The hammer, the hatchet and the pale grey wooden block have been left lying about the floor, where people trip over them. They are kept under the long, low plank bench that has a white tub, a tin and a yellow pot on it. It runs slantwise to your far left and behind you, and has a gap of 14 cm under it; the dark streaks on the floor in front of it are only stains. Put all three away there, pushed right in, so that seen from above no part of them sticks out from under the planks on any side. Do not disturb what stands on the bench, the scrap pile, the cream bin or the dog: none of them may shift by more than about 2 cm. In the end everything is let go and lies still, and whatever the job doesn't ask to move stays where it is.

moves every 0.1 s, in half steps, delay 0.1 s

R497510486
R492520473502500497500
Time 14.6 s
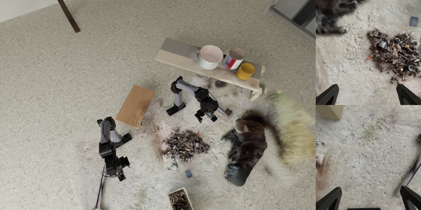C565 R441784255525588460414501450092 L594784346523588458415497447092

R470542451506506499500
R452556435508512498500
R427576418511518502494
R413586406512522503494
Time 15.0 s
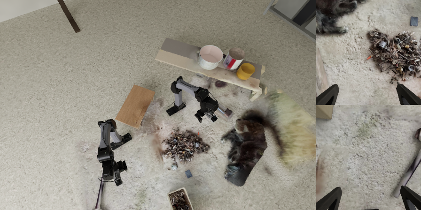C565 R433793247520591464410503458090 L594784346523588458415497447092

R396594400514526507493
R390594395513528509500
R386594397514528512494
R384590401516530513500
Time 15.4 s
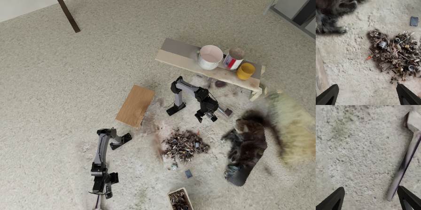C565 R416810232512595472403505474081 L594784346523588458415497447092

R382586402516532513494
R382582402516534513500
R392582421521532509495
R400584438526532508500
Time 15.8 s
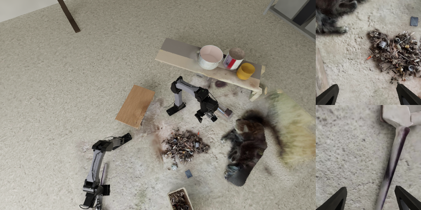C565 R398826216505598482400503491074 L594784346523588458415497447092

R415578448523528506500
R427570458520526506500
R451566477514518504500
R467566488511512502500
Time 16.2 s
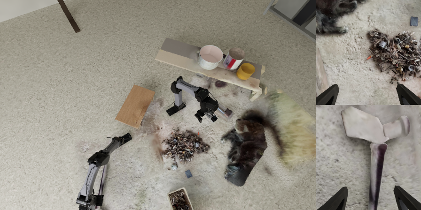C565 R386839204500599487400501502073 L594784346523588458415497447092

R483552503511508502500
R490544508509506501500
R499524512507504500500
R508510513507502497500
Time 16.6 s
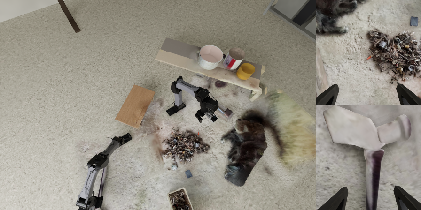C565 R385843203500599488400501504073 L594784346523588458415497447092

R508504513507502497500
R507504512506502499500
R504504512506502499500
R501504513506502499500
R501504513506502499500
R501504513506502499500
R501504513506502499500
R501504513506502499500
R501504513506502499500
R501504513506502499500
R502504511
R503502509
R503502507
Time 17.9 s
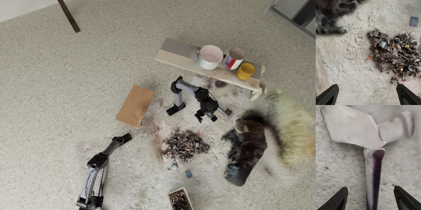C565 R385844204500599489400501504073 L594784346523588458415497447092

R501500506
R501500506
R501500506
R503500507
R503500507
R501500506
R501500506
R501500506
R503500507
R496512502502506501500
R491522496500510500500
R489546495500508500500
R491566492
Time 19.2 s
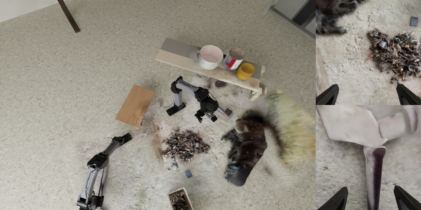C565 R386846205501600491400501507073 L594784346523588459415497447092

R493572493
R493568493
R491554492499502502500
R493542493
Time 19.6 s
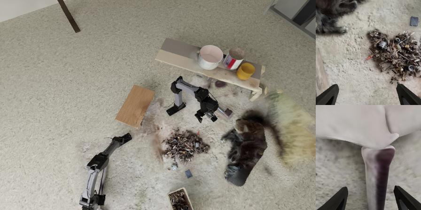C565 R386854206501600493400502507073 L594784346523588459415497447092

R491530492499502502460
R492524494500502500460
R491518492499502502460
R501516491498500499475
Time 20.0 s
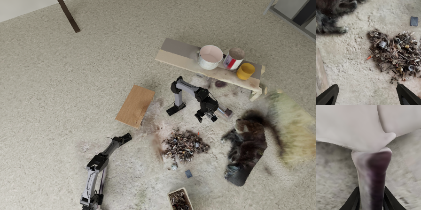C565 R383856207499600493400500509025 L594784346523588459415497447092

R504516491498500496484
R503516492499500497484
R503516492499500497484
R504516491
R502516489
R505496496
R506476502502500497490
R507438500
R507398497499498497490
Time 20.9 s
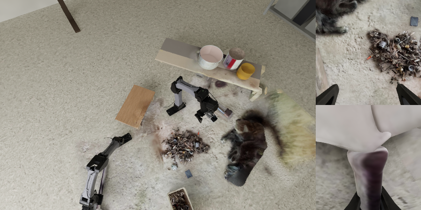C565 R383856207499600493400500509025 L594784346523588459415497447092

R518344488487490501490
R528292476473482504490
R560300475460462507490
R593316480450446507490
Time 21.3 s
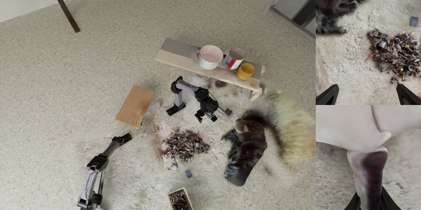C565 R386847208501600498400501505025 L594784346523588459415497447092

R636348519452428504490
R665370548460418499490
R676386560462414496490
R675398559462414492490
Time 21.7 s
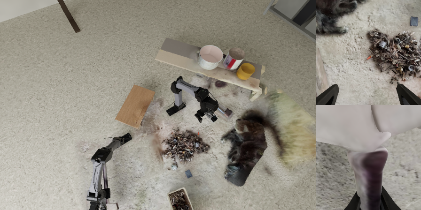C565 R408841222502600498405502470025 L594784346523588459415497447092

R666404553461416491490
R662408553461418486490
R658414559462418484490
R657420571466418482490
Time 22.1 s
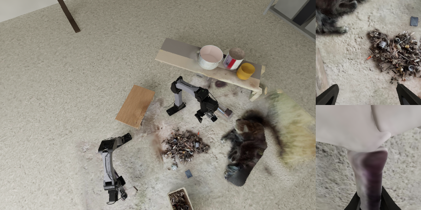C565 R433839238505600499426503433025 L594784346523588459415497447092

R653426585469416482490
R649430594473416479490
R641434606476414479490
R638438611478414476490
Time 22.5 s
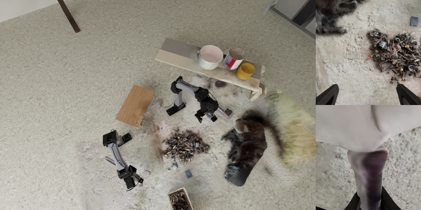C565 R454838257506600500462502407025 L594784346523588459415497447092

R631442621481414475490
R628444629484414473490
R621446636487416472490
R616450640489416469490
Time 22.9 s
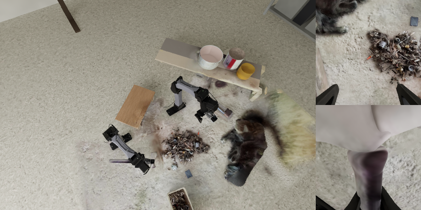C565 R470838280505600502508502400025 L594784346523588459415497447092

R606458648494418469490
R599464655497420472490
R591466662502422472490
R587470669504424472490
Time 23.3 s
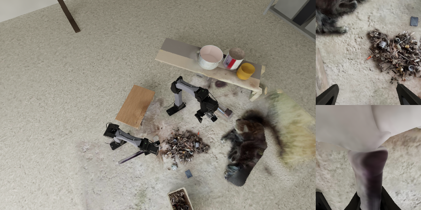C565 R481839306505600504551501414025 L594784346523588459415497447092

R581472674506424473490
R581474681509426472490
R579472680511428473490
R581464677514432471490
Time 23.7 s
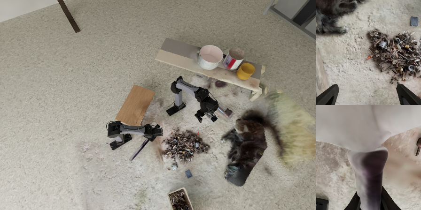C565 R485844333501600505581502442025 L594784346523588459415497447092

R585466650518446469490
R586470630521458466490
R569492587522476471490
R551508553521486476490
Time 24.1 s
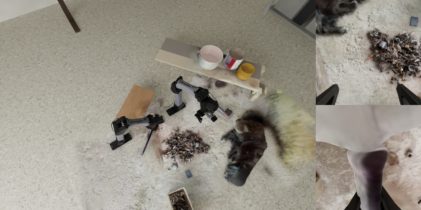C565 R489849351502600508593501464025 L594784346523588459415497447092

R542506531521494480490
R532504521521496483490
R522498514517496489490
R516494513514496493490
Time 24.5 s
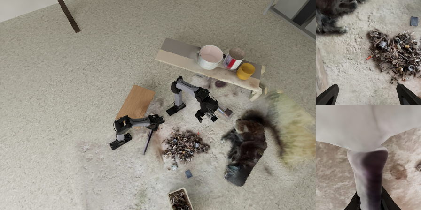C565 R488856350501600508593502464025 L594784346523588459415497447092

R517488518513496494490
R514490519513496494490
R514490519513496494534
R514488519513496494534
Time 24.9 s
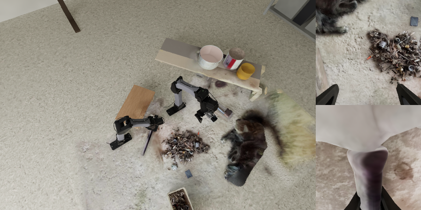C565 R487857350500600509593503464034 L594784346523588459415497447092

R515488517511496495524
R514490512509496494500
R514490512506496494500
R515490510506496494500
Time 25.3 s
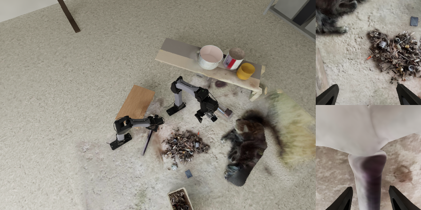C565 R488857351501599511593503464058 L594784346523588459415497447092

R515490510506496494500 L498506496497500493500
R515490510506496494500 L498512492496502488500
R507464507507496497500 L481534489494504484492
R498438503504496501500 L466546487492508480492
R491406492503504502511 L441574487491512477487
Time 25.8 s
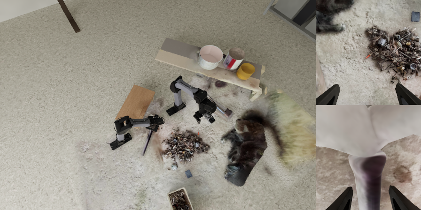C565 R488855351500599511594504465058 L589792346522589459413499451085

R484382480502512504511 L431592485491514477491
R466390436502536504507 L422606484491514477486
R450410399503558507500 L424608481490512479490
R436434361504580508500 L420600483490510479486
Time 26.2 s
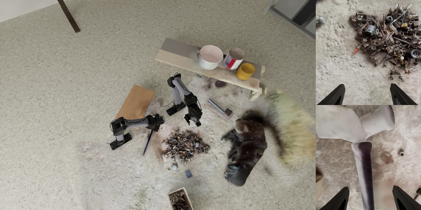C565 R489839344506599512588501452070 L571814347520589459406506467068

R432452346507590507500 L416590485487510479490
R429462347508596506500 L400564488489516476494
R432462354508598503500 L386544491491522474500
R430462364507598500500 L366506485485528476500
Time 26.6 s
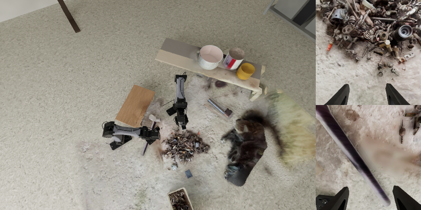C565 R481831315513599509552501415070 L549830348518589457402515490058

R427462372507598497500 L352486483481530478500
R419464376506600494500 L339486479478528483500
R416464381506602492500 L325480470471526493500
R411460385502604489506 L327484471471524497500
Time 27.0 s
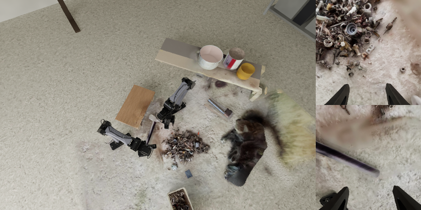C565 R471825290521598500498500400070 L521834349515586452406527519058

R409458388499604487506 L330488473472524498500
R410454387496602485506 L352492476476520501500
R415452383491600484500 L372498479478518500500
R426456388490588486500 L422512484482510498500
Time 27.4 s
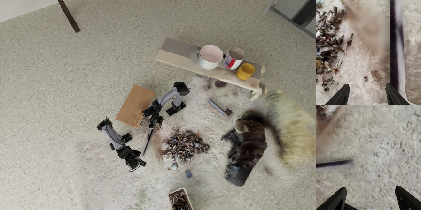C565 R455821271523596487444502417078 L496837348509583445411531533058

R433462395489576491500 L456528487486506496500
R456484432493548496500 L486522488491500496500
R477500463496526502500 L501514491494498498500
R493500481494510501500 L507506493495496497500
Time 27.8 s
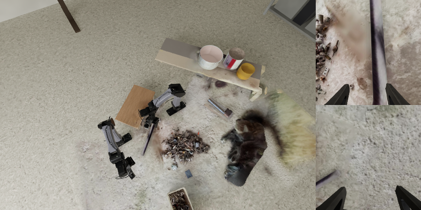C565 R445818260520596480421503438078 L490841348507583444412532536058

R500498486494506501500 L509502494493496496500
R500498486494504501500 L507498493493498496500
R500498486494504501500 L507498493493498496500
R500498486494502501500 L507500493493498496500
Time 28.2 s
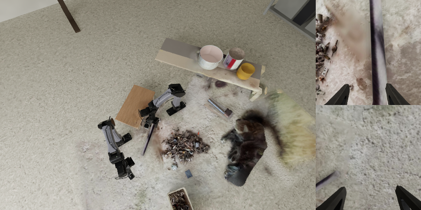C565 R445818260520596480421503439078 L490842348507582444412532536058

R500498486494502501500 L507500493493498496500
R500498486494502501500 L509500494494498494500
R502498487494502501500 L509498494494498494500
R502498487494502501500 L509498494494498494500
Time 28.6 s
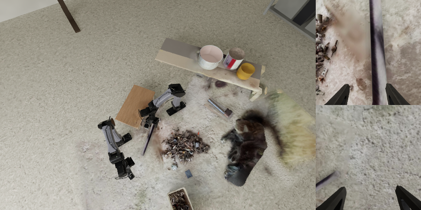C565 R445818260520596480421503439078 L490842348507582444412531536058

R502498487494502501500 L509498494494498494500
R502498487 L509498494494498494500
R501498488 L509498494494498494500
R501498488 L509498494494498494500
R501498488 L506500494496498495500
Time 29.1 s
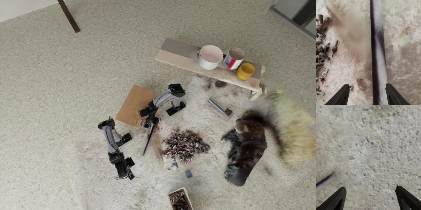C565 R445819260519596479420503439078 L490842348507582443412532535058

R501498488 L505500496
R501498488 L504500498
R501498491
R502498494
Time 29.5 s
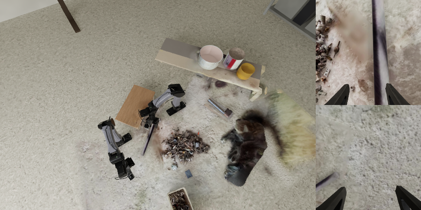C565 R445818259519596478420502440078 L491842347509581442412534535058

R501498496
hold
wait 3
L486498503498494503500
L472500506497488508500
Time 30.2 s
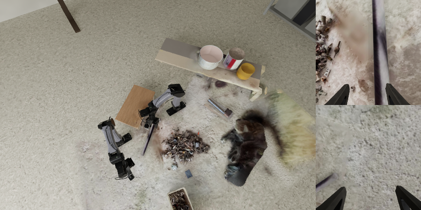C565 R445818259519596477420502440078 L491842347509581442412534534058

L471530504497490508500
L473554504496494509500
L487562501498496506500
L493560503
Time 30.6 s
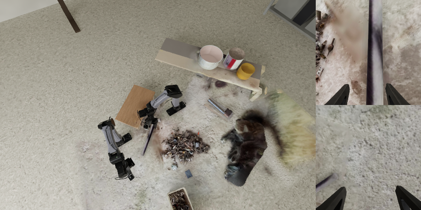C565 R445818259519596477420502440078 L489849348512581442411535530058

L494542501499500504500
L496530502499500504500
L493518503499502502460
L496514502501502503460
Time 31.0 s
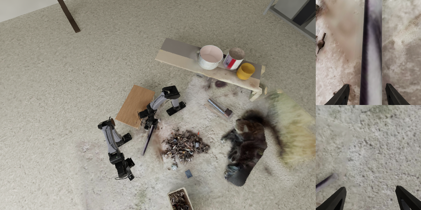C565 R445818259519596477420502440078 L489854348512581442411534529039

L498510503502502501469
L501508503502500501484
L501508503502500501485
L501508503502500501485
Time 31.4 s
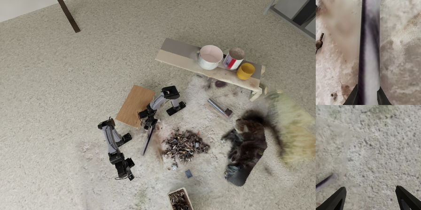C565 R445818259519596477420501440078 L489855348512581442411534530023

L501508503
L501508503
L505486503498500499490
L509466501496500499490
L501426491486500503490
L493386481478500507490
L501342460468502512490
L503298435455506521490
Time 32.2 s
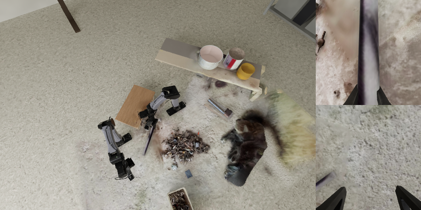C565 R445818258519595477420501440078 L492853349515581443412537531023

L541294407451516530490
L585306386451524537490
L644332385451526527490
L673354396451528513490
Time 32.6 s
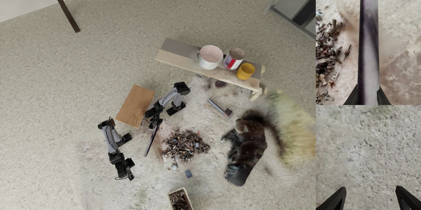C565 R445818258519595477420501440078 L508836339502577437409528531023

L666368421453528505490
L648362433451532506490
L644354450444528501490
L654354461440524493490
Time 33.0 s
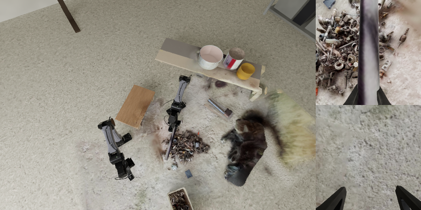C565 R445818258519595477420501440078 L546835338507580441407527526023

L661352482437514482490
L665348494438506471490
L659352522442498464490
L659350539447492457490
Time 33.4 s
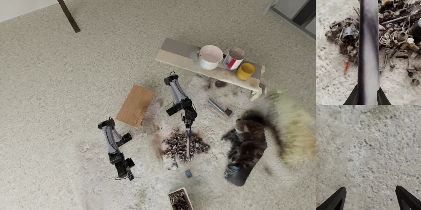C565 R445818258519595477420501440078 L578834350520580443404527503023

L656350568453482452490
L659348589462474446490
L645346611470464441490
L635346626477460437490
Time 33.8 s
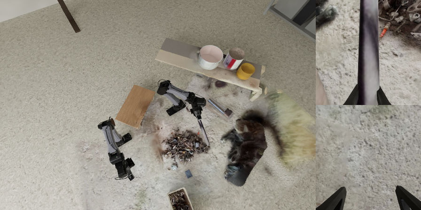C565 R445818258519595477420501440078 L599834376540580455409527467023

L608346644484454434490
L591352662493448435490
L574348689502440432490
L567344710513434430490
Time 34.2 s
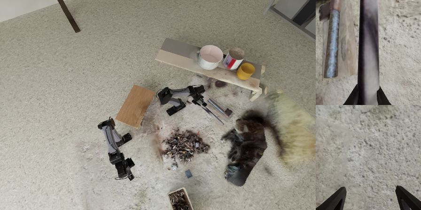C565 R445818258519595477420501440078 L606833409558579481436530429023

L540358721523430433490
L522372734537428438490
L497382729543430442490
L476394724547432447490
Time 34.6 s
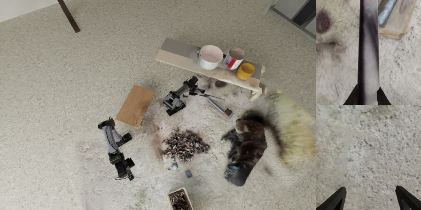C565 R445818258519595477420501440078 L597835441559579514481531407023

L464406702549442451490
L458414686549452458490
L461408671553464463490
L464398669558472467490
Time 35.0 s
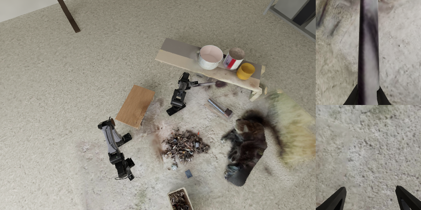C565 R445818258519595477420501440078 L580844463548580536519530407023

L462384676565478471490
L458376686570480475490
L457374680569484479490
L458366681572486483490
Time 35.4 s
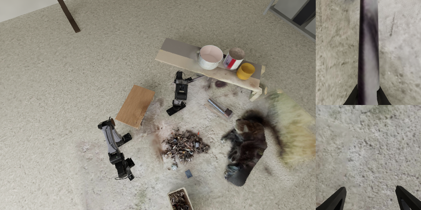C565 R445818258519595477420501440078 L566852474538582543539529412023

L476356674573494484490
L489354668574498487490
L510358654571504487490
L524366644567508489490
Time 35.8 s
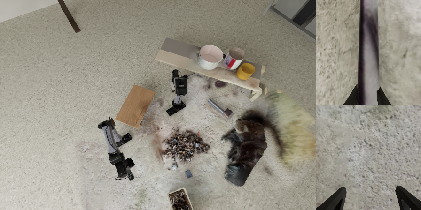C565 R445818258519595477420501440078 L558854483531582548547531417023

L533376630563512489490
L536388623559512491490
L534400600550510490490
L529412579542510492490
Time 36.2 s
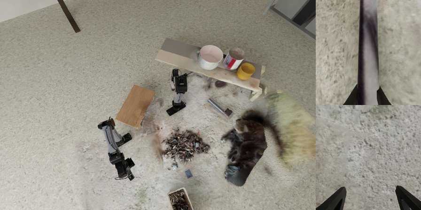C565 R445818258519595477420501440078 L559855487530580551547534419023

L524424562534510492490
L522436550527508492490
L519446539522508493490
L519458529516506494490
L518464524513506494490
L516468520511506495490
L516468520511506495527
L516468520511506495527
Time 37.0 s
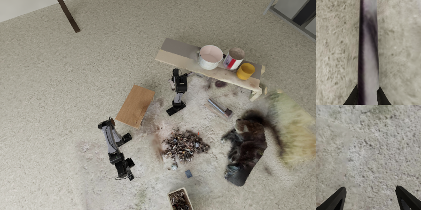C565 R445818258519595477420501440078 L559855487530580551547534419029

L516468520511506495521
L517470518511506495500
L509460494502506494500
L502454468492506494500
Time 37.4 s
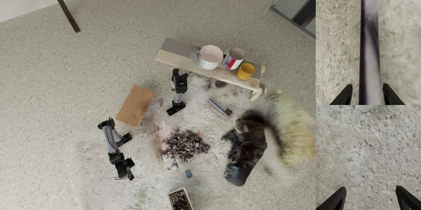C565 R445818258519595477420501440078 L559854488530580552547535419049

L484440434487502501496
L472432409484500509500
L471462363487500520475
L476498327488500533477
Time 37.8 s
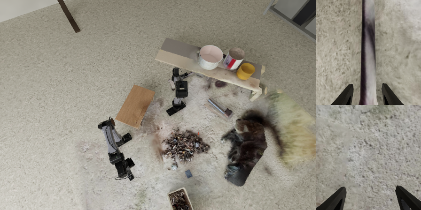C565 R445818258519595477420501440078 L557844481528581552547535419041

L482542325488498533474
L484564347487498530485
L482568394491496525489
L483566421492496519500
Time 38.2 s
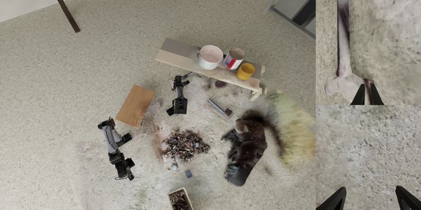C565 R445818258519595477420501440078 L556846457516583553541543420007

L489554452495496511493
L493540471497498508500
L496524485
L497512493
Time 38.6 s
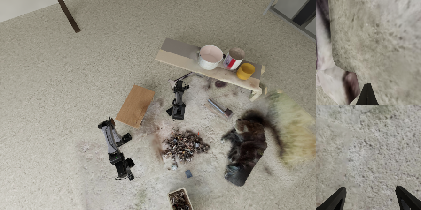C565 R445818258519595477420501440078 L555852451511585552539544419000

L497506498
L498504499
L501504498
L501504498
L501504498
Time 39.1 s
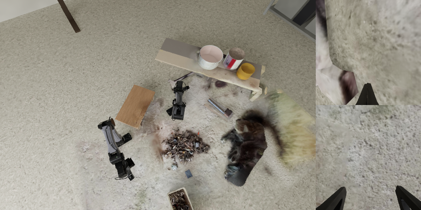C565 R445818258519595477420501440078 L555853451511585552539545419000

L498504499
L498504499
hold
hold
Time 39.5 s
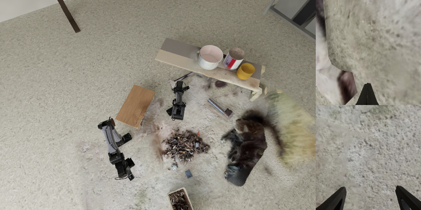C565 R445818258519595477420501440078 L555853451511585551539544419000

hold
hold
hold
hold
hold
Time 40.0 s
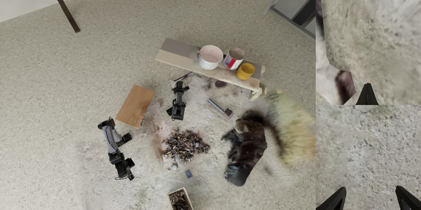C565 R445818258519595477420501440078 L555854450511585551539544419000

L500494522506502494500
L497490541509502489500
L482486555511498491500
L478486558507500493500
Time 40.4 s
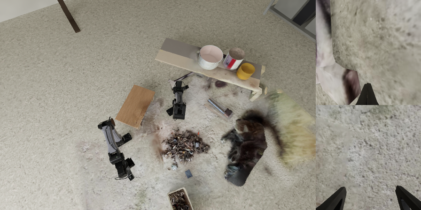C565 R445818258519595477420501440078 L552854454509584554544545422000

L482482555509506494500
L488472557512510496500
L491470557516512498500
L492472555514512500500
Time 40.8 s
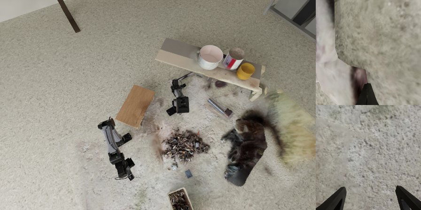C565 R445818258519595477420501440078 L548856457510585551546541421000

L482460567523508506500
L472448582529506510500
L464438597539504514500
L458428609547504517500
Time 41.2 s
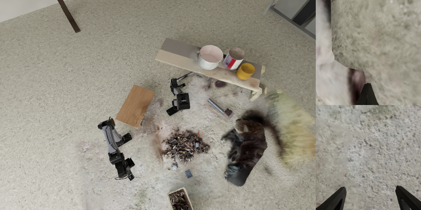C565 R445818258519595477420501440078 L547857459512586550545540420000

L453424620550508519500
L445418629553510521500
L436416640555514522500
L431414644555516525500
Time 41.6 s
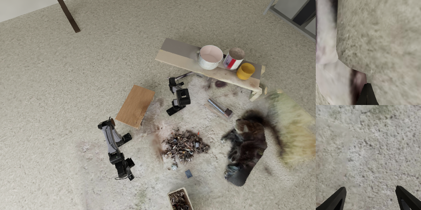C565 R445818258519595477420501440078 L541856467510582556543547423000

L431416646554520527500
L436416647556522528500
L441418646554524527500
L446420646553524528500
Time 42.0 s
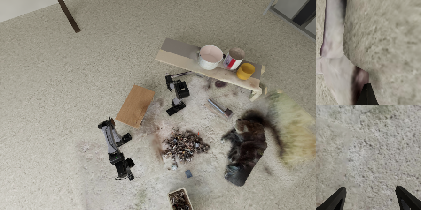C565 R445818258519595477420501440078 L534856478509578562535556425000

L451422645553526528500
L455424643553528528500
L463426641553530528500
L469428640553532528500
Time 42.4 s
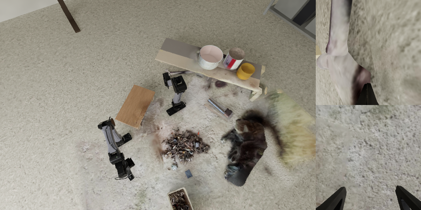C565 R445818258519595477420501440078 L529855491510572568524565428000

L474430639552534527500
L481430636553534526500
L489434635550534522500
L499436631549534521500
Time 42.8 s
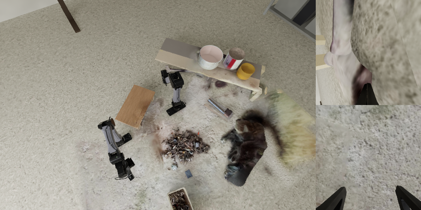C565 R445818258519595477420501440078 L526854504513565575510574434000

L510442629547534517500
L520448624544532513500
L530450621542530509500
L539452618540530505500
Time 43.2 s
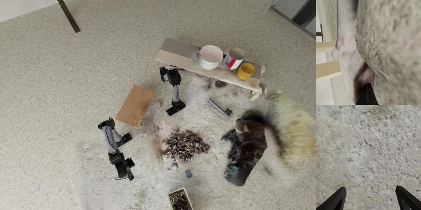C565 R445818258519595477420501440078 L525854516517558580502581441000

L545458609536528500500
L546464600533526498500
L545466580528522497500
L542470564522520496500
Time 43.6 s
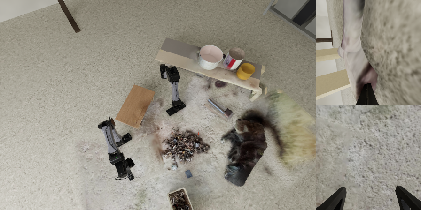C565 R445818258519595477420501440078 L527853530522550584496586450000

L529478532515516496500
L521486509511512495500
L506490473505508496500
L494492443502504497500
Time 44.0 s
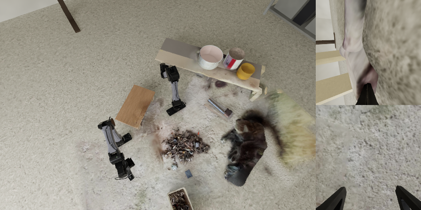C565 R445818258519595477420501440078 L528853530523548585496587452000

L506482391499504497500
L516456361500504500500
L542452343494508498514
L561462336484510494506
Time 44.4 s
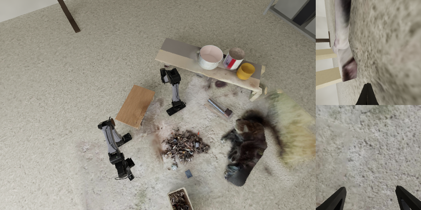C565 R445818258519595477420501440078 L530851508522552583498585447002

L588486342466514494517
L612504344451516494512
L627502354446518495527
L632506350440516496518
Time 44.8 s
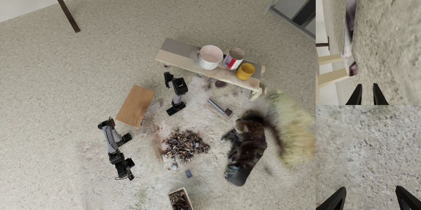C565 R445818258519595477420501440078 L545842488528558576493580441027

L619498354441510499527
L609490359442506500518
L605490361442504504525
L601482370446504509516
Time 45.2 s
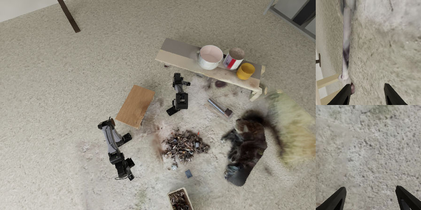C565 R445818258519595477420501440078 L568835469537570561483570430061

L603488371443506517509
L598498371443506524500
L600502372444506530500
L599504376448506535500
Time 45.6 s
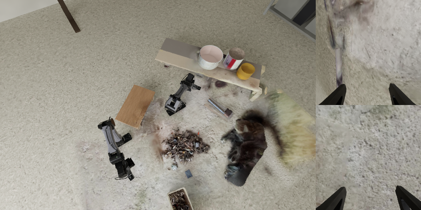C565 R445818258519595477420501440078 L592830449542583538465553422069

L598506378456506538500
L600500382464506539500
L598500382473504537500
L599502384479504539500
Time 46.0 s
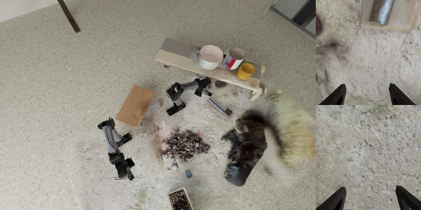C565 R445818258519595477420501440078 L615831429531594515446530421069

L593508382481506543500
L589512381484506545500
L580512383484508545500
L572512382482510545500
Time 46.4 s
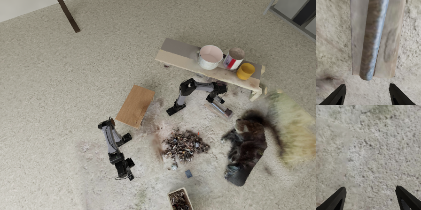C565 R445818258519595477420501440078 L637832410518598505436516425069

L556510398484508542500
L544510409485508540500
L524512427487506537500
L515512438489506534500
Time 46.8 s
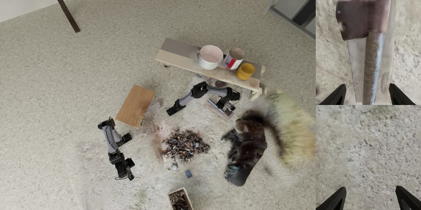C565 R445818258519595477420501440078 L655833396510600500430507429069

L498512456493504529500
L492512466493502524500
L469506484499500523500
L458502498503498521500
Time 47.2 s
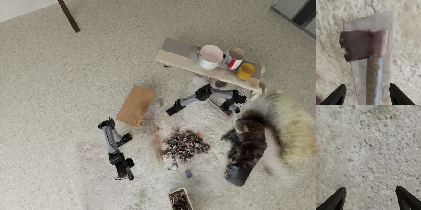C565 R445818258519595477420501440078 L660833391507600499428504431069

L457504500503498521500
L460504499504498519500
L462504499502500518500
L463504497502500518500
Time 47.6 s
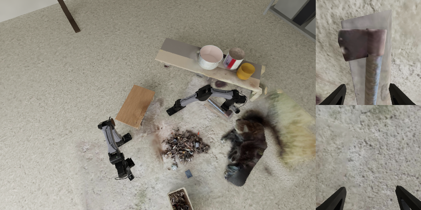C565 R445818258519595477420501440078 L659833391506600499428503430069

L463504497502500518500
L463504497502500518500
L466504497501500517500
L466504497501500517500
L466504497501500517500
L466504497501500517500
L466504497503500517500
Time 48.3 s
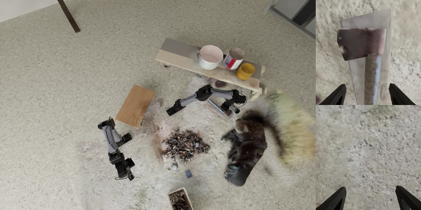C565 R445818258519595477420501440078 L658833391505600499428503430069

L471504497502500516500
L477504499501500513500
L481504499501500510500
L483502501501500510500
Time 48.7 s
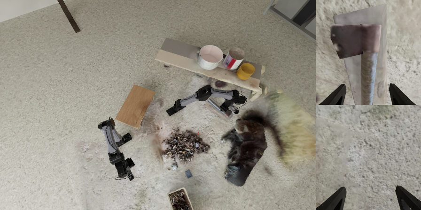C565 R445818258519595477420501440078 L656833391502600499428501430069

L484504502502500508500
L484502502502500508500
L486504500502500508500
L486504500502500508500
L486504500502500508500
L486502500502500508500
L486502500502500508500
L486504500502500508500
L486502500502500508500
L492522502500502507491
L499542502501502506491
L499564502501502506494
L501580503
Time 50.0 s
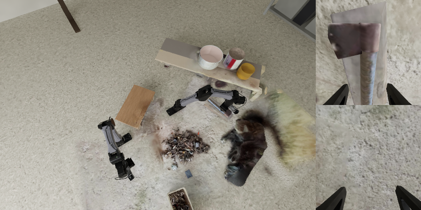C565 R445818258519595477420501440078 L656836391500600500428500430061

L501576503501502503500
L502566501501502503500
L502552501501502503500
L497544501501502506500
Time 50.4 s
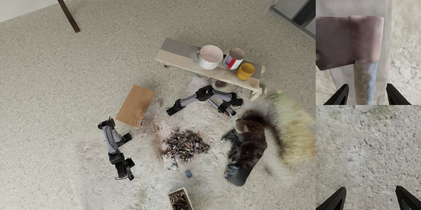C565 R445818258519595477420501440078 L655844391499600500428499430061

L494538501501502506460
L494532501500502507460
L494528501501502506466
L497526505501502506481
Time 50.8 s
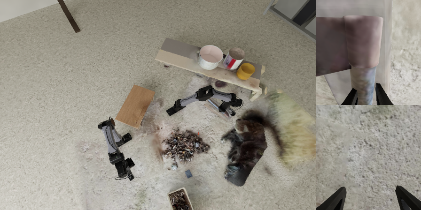C565 R445818258519595477420501440078 L654846391498600499428498431027

L497526505501502506481
L497526505501502506481
L501526506502502504490
L504526505502502501490
L498504506
L493486507
L497446508502502497490
L506408509502502489490
L513364538515498474490
L521324567526494457490
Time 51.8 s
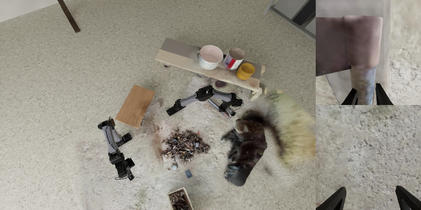C565 R445818258519595477420501440078 L654843391498600499428498431027

L517330615546484439490
L509330655558474423490
L485348692572466418490
L476368710580462419490
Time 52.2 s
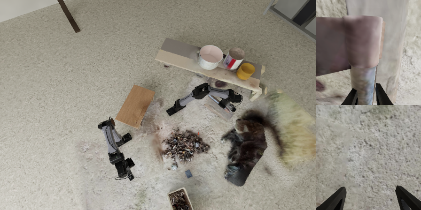C565 R445818258519595477420501440078 L650832405515597518435523428027

L478382714588460419490
L488378709592462417490
L503362697592464412490
L515342693594462406490
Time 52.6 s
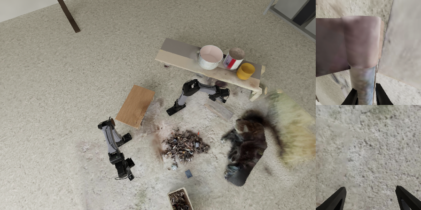C565 R445818258519595477420501440078 L635835431524585548451553431027

L522322690598460400490
L520308689603456396490
L512306688603456396490
L499306692606456395490
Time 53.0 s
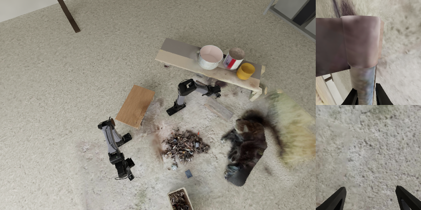C565 R445818258519595477420501440078 L632836450532566568467575443027

L490312695603462396490
L478322702603466396490
L467336711599470405490
L457352719597472413490
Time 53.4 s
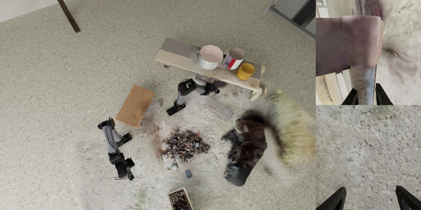C565 R445818258519595477420501440078 L632834460537552577478585453027

L464344731595476419490
L474330740594480421490
L486320741593484422490
L496312740590490426490
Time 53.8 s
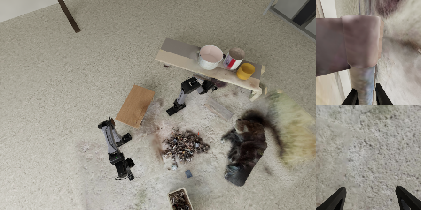C565 R445818258519595477420501440078 L629839475533543584484590460027

L498340715572490435490
L501362690554492445490
L512364659543494450490
L532350610537498452490
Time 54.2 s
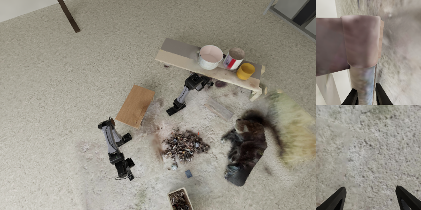C565 R445818258519595477420501440078 L620850495528546584486589456027

L550340558533504457490
L564348531527512463490
L548370518520510470490
L529384517513504477490
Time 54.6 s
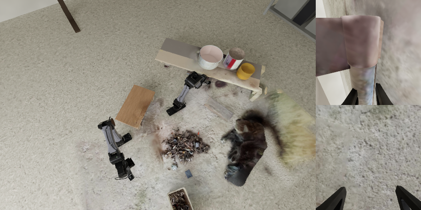C565 R445818258519595477420501440078 L620854495528554579482584449027

L521400516509502482490
L514422514503502488490
L515432517505502489506
L515442517504502491500
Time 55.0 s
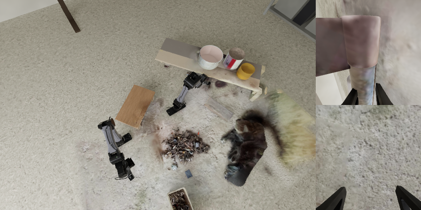C565 R445818258519595477420501440078 L618855491527562573478578442027

L514450512504502493514
L509456508503502495509
L503468502499502497518
L495486497494500501512
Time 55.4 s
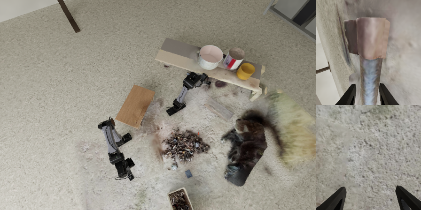C565 R445818258519595477420501440078 L618853491527563572478577441041

L481494471496498507512
L467498445495496511505
L445498410488494514505
L430498386481492518500
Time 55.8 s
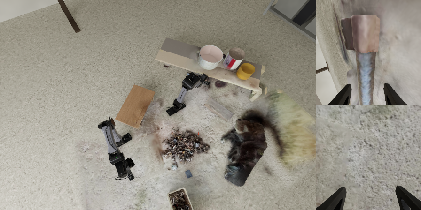C565 R445818258519595477420501440078 L615852484526566570474575439053

L433460376469484513500
L442426375461476508500
L470414372466462487506
L491420369471452471506
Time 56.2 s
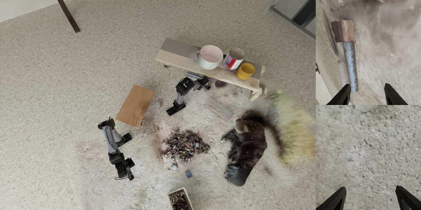C565 R445818258519595477420501440078 L611841465523576561477565427057

L506452355473444461510
L509468350474438456508
L517476352476434453511
L519474359478432450507
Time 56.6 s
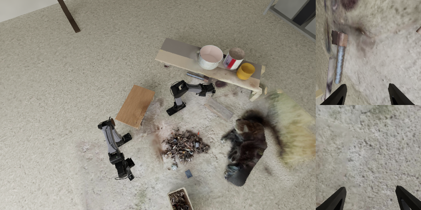C565 R445818258519595477420501440078 L617836437527580553502555416070

L526468361479432445510
L530468361479432445507
L537474361477434444511
L543478363476434443508
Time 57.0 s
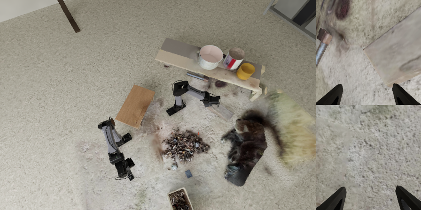C565 R445818258519595477420501440078 L624832409537579549532538413082

L552498379472436441508
L563518391470438441500
L557542422474444449500
L554556440477450456500
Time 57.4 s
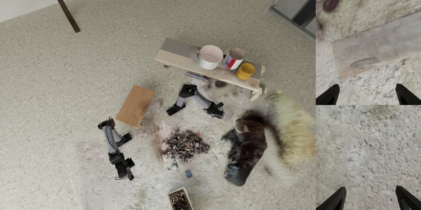C565 R445818258519595477420501440078 L631836390542578547556518419090

L548552460482458462500
L546544471486466467500
L539526481492476473500
L531514489497484479500
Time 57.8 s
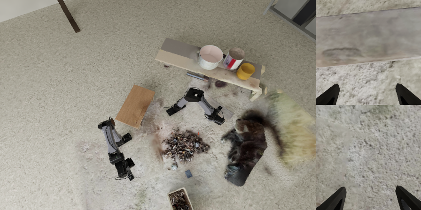C565 R445818258519595477420501440078 L635848383541578547572503431090

L518504495499490490500
L507502497501494498500
L504500498
hold
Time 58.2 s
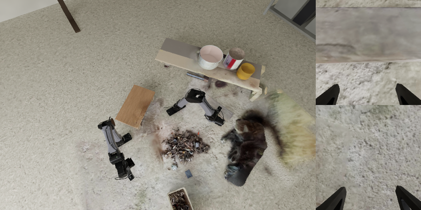C565 R445818258519595477420501440078 L636849381542578547575499434090

hold
hold
hold
hold
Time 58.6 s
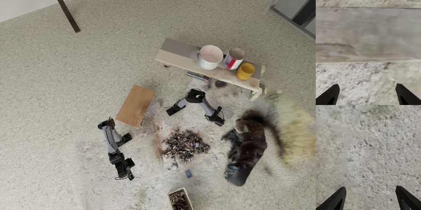C565 R445818258519595477420501440078 L637849381542578547575499434090

L499498504
L498498506
L498498506
L498498506
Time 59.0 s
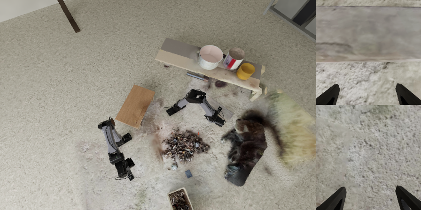C565 R445818258519595477420501440078 L637849381542578547575499434090

L498498506
L498498506
L498498506
L507508519
L518518531504498501500
L523530537
L529538539503500502500
L530530534
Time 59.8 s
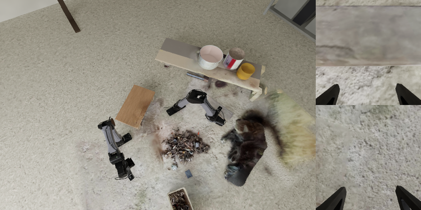C565 R445818258519595477420501440078 L638852384539578549577502436090

L526522529501504503500
L526508529500502500500
L528502531501500498500
L529494543512490493500
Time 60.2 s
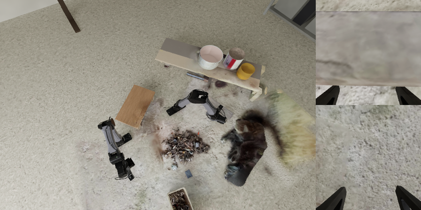C565 R445818258519595477420501440078 L641854388538578550577503436090

L533486563522480488500
L545480580531470482500
L554474596537464474500
L562470613542458473500
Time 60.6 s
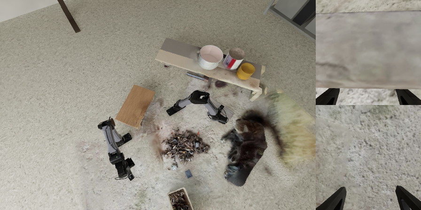C565 R445818258519595477420501440078 L645855390536575555580506440090

L565466623546456471500
L563466629548456472500
L557464631549460473500
L553462629548464472500
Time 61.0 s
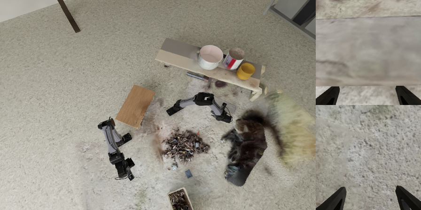C565 R445818258519595477420501440078 L655855401533564570589504455090

L554464628545468472500
L553462629545472472500
L552464631544476474500
L541468633544480477500
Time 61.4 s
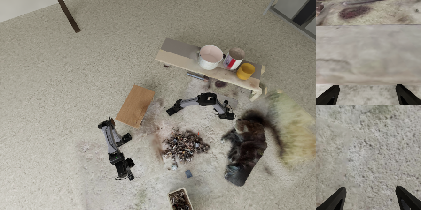C565 R445818258519595477420501440078 L663854413529551581594502465090

L534472633544482481500
L529474633543484483500
L526472630540486483500
L523468628537488484500
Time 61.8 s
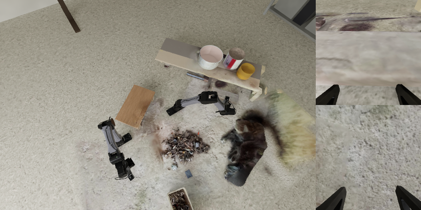C565 R445818258519595477420501440078 L669854427530538588595500468090

L520466629537490484500
L519474626531494487500
L522478623527500489500
L520478621523502491500
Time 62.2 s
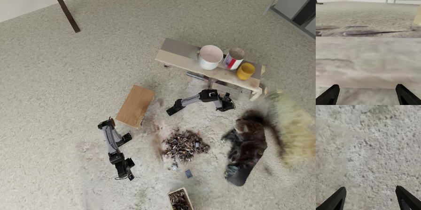C565 R445818258519595477420501440078 L673853440533526591594500466090

L518480620519502493500
L518480610516504494500
L518478603513504494500
L515482597511504495500
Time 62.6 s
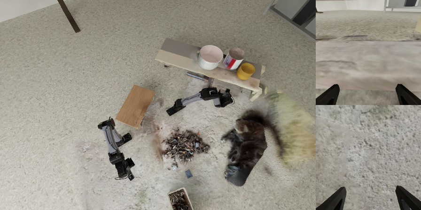C565 R445818258519595477420501440078 L676852452535519592593501464090

L513484595511502495500
L508488585508500496500
L502490576508500496500
L488494543507498497500
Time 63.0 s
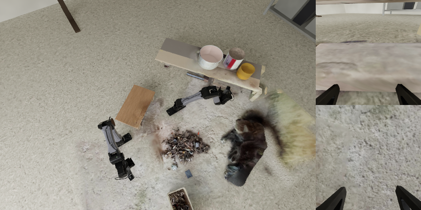C565 R445818258519595477420501440078 L679852460536517592593502463090

L477496516506496499500
L461504476503494507500
L446510437500494514500
L428498413489494527500
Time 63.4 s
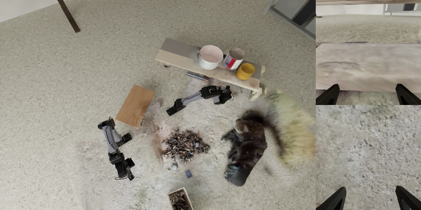C565 R445818258519595477420501440078 L677852460535516592593501464090

L426486395478498536500
L447464407471504529500
L463444430468502512500
L478442461473500497500
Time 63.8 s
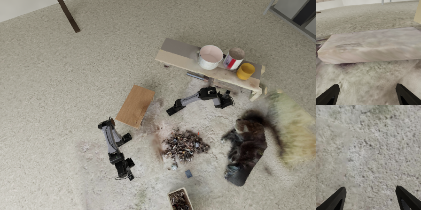C565 R445818258519595477420501440078 L670848441535530589591510461090

L494444477479500488500
L501464491487498487500
L504478498496496485500
L508478498497498486500
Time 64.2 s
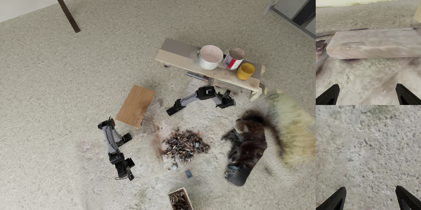C565 R445818258519595477420501440078 L669845439533536587593506463090

L508476498499500487500
L508476498499500490500
L507478500499500490500
L508476498499500490500
L507476500499500490500
L507478500499500490500
L507478500499500490500
L507478500499500490500
L507478500499500490500
L507478500499500490500
L507478500499500490500
L507478500501500491500
L507478500501500491500
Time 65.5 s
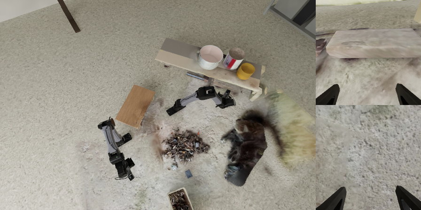C565 R445818258519595477420501440078 L669845439533536587593505463090

L507480500500500493500
L507480500500500493500
L507480500500500493500
L507480500500500493500
L507480500500500493500
L506480499500500493500
L504482501500500493500
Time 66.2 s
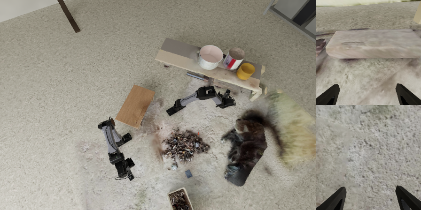C565 R445818258519595477420501440078 L669844439533535587593504463090

L504484501
L504490501
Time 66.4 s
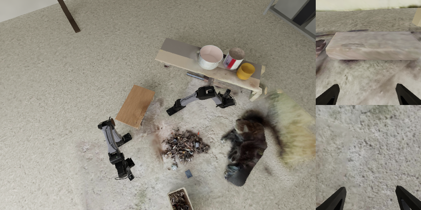C565 R445818258519595477420501440078 L669843439534535587593503463090

done
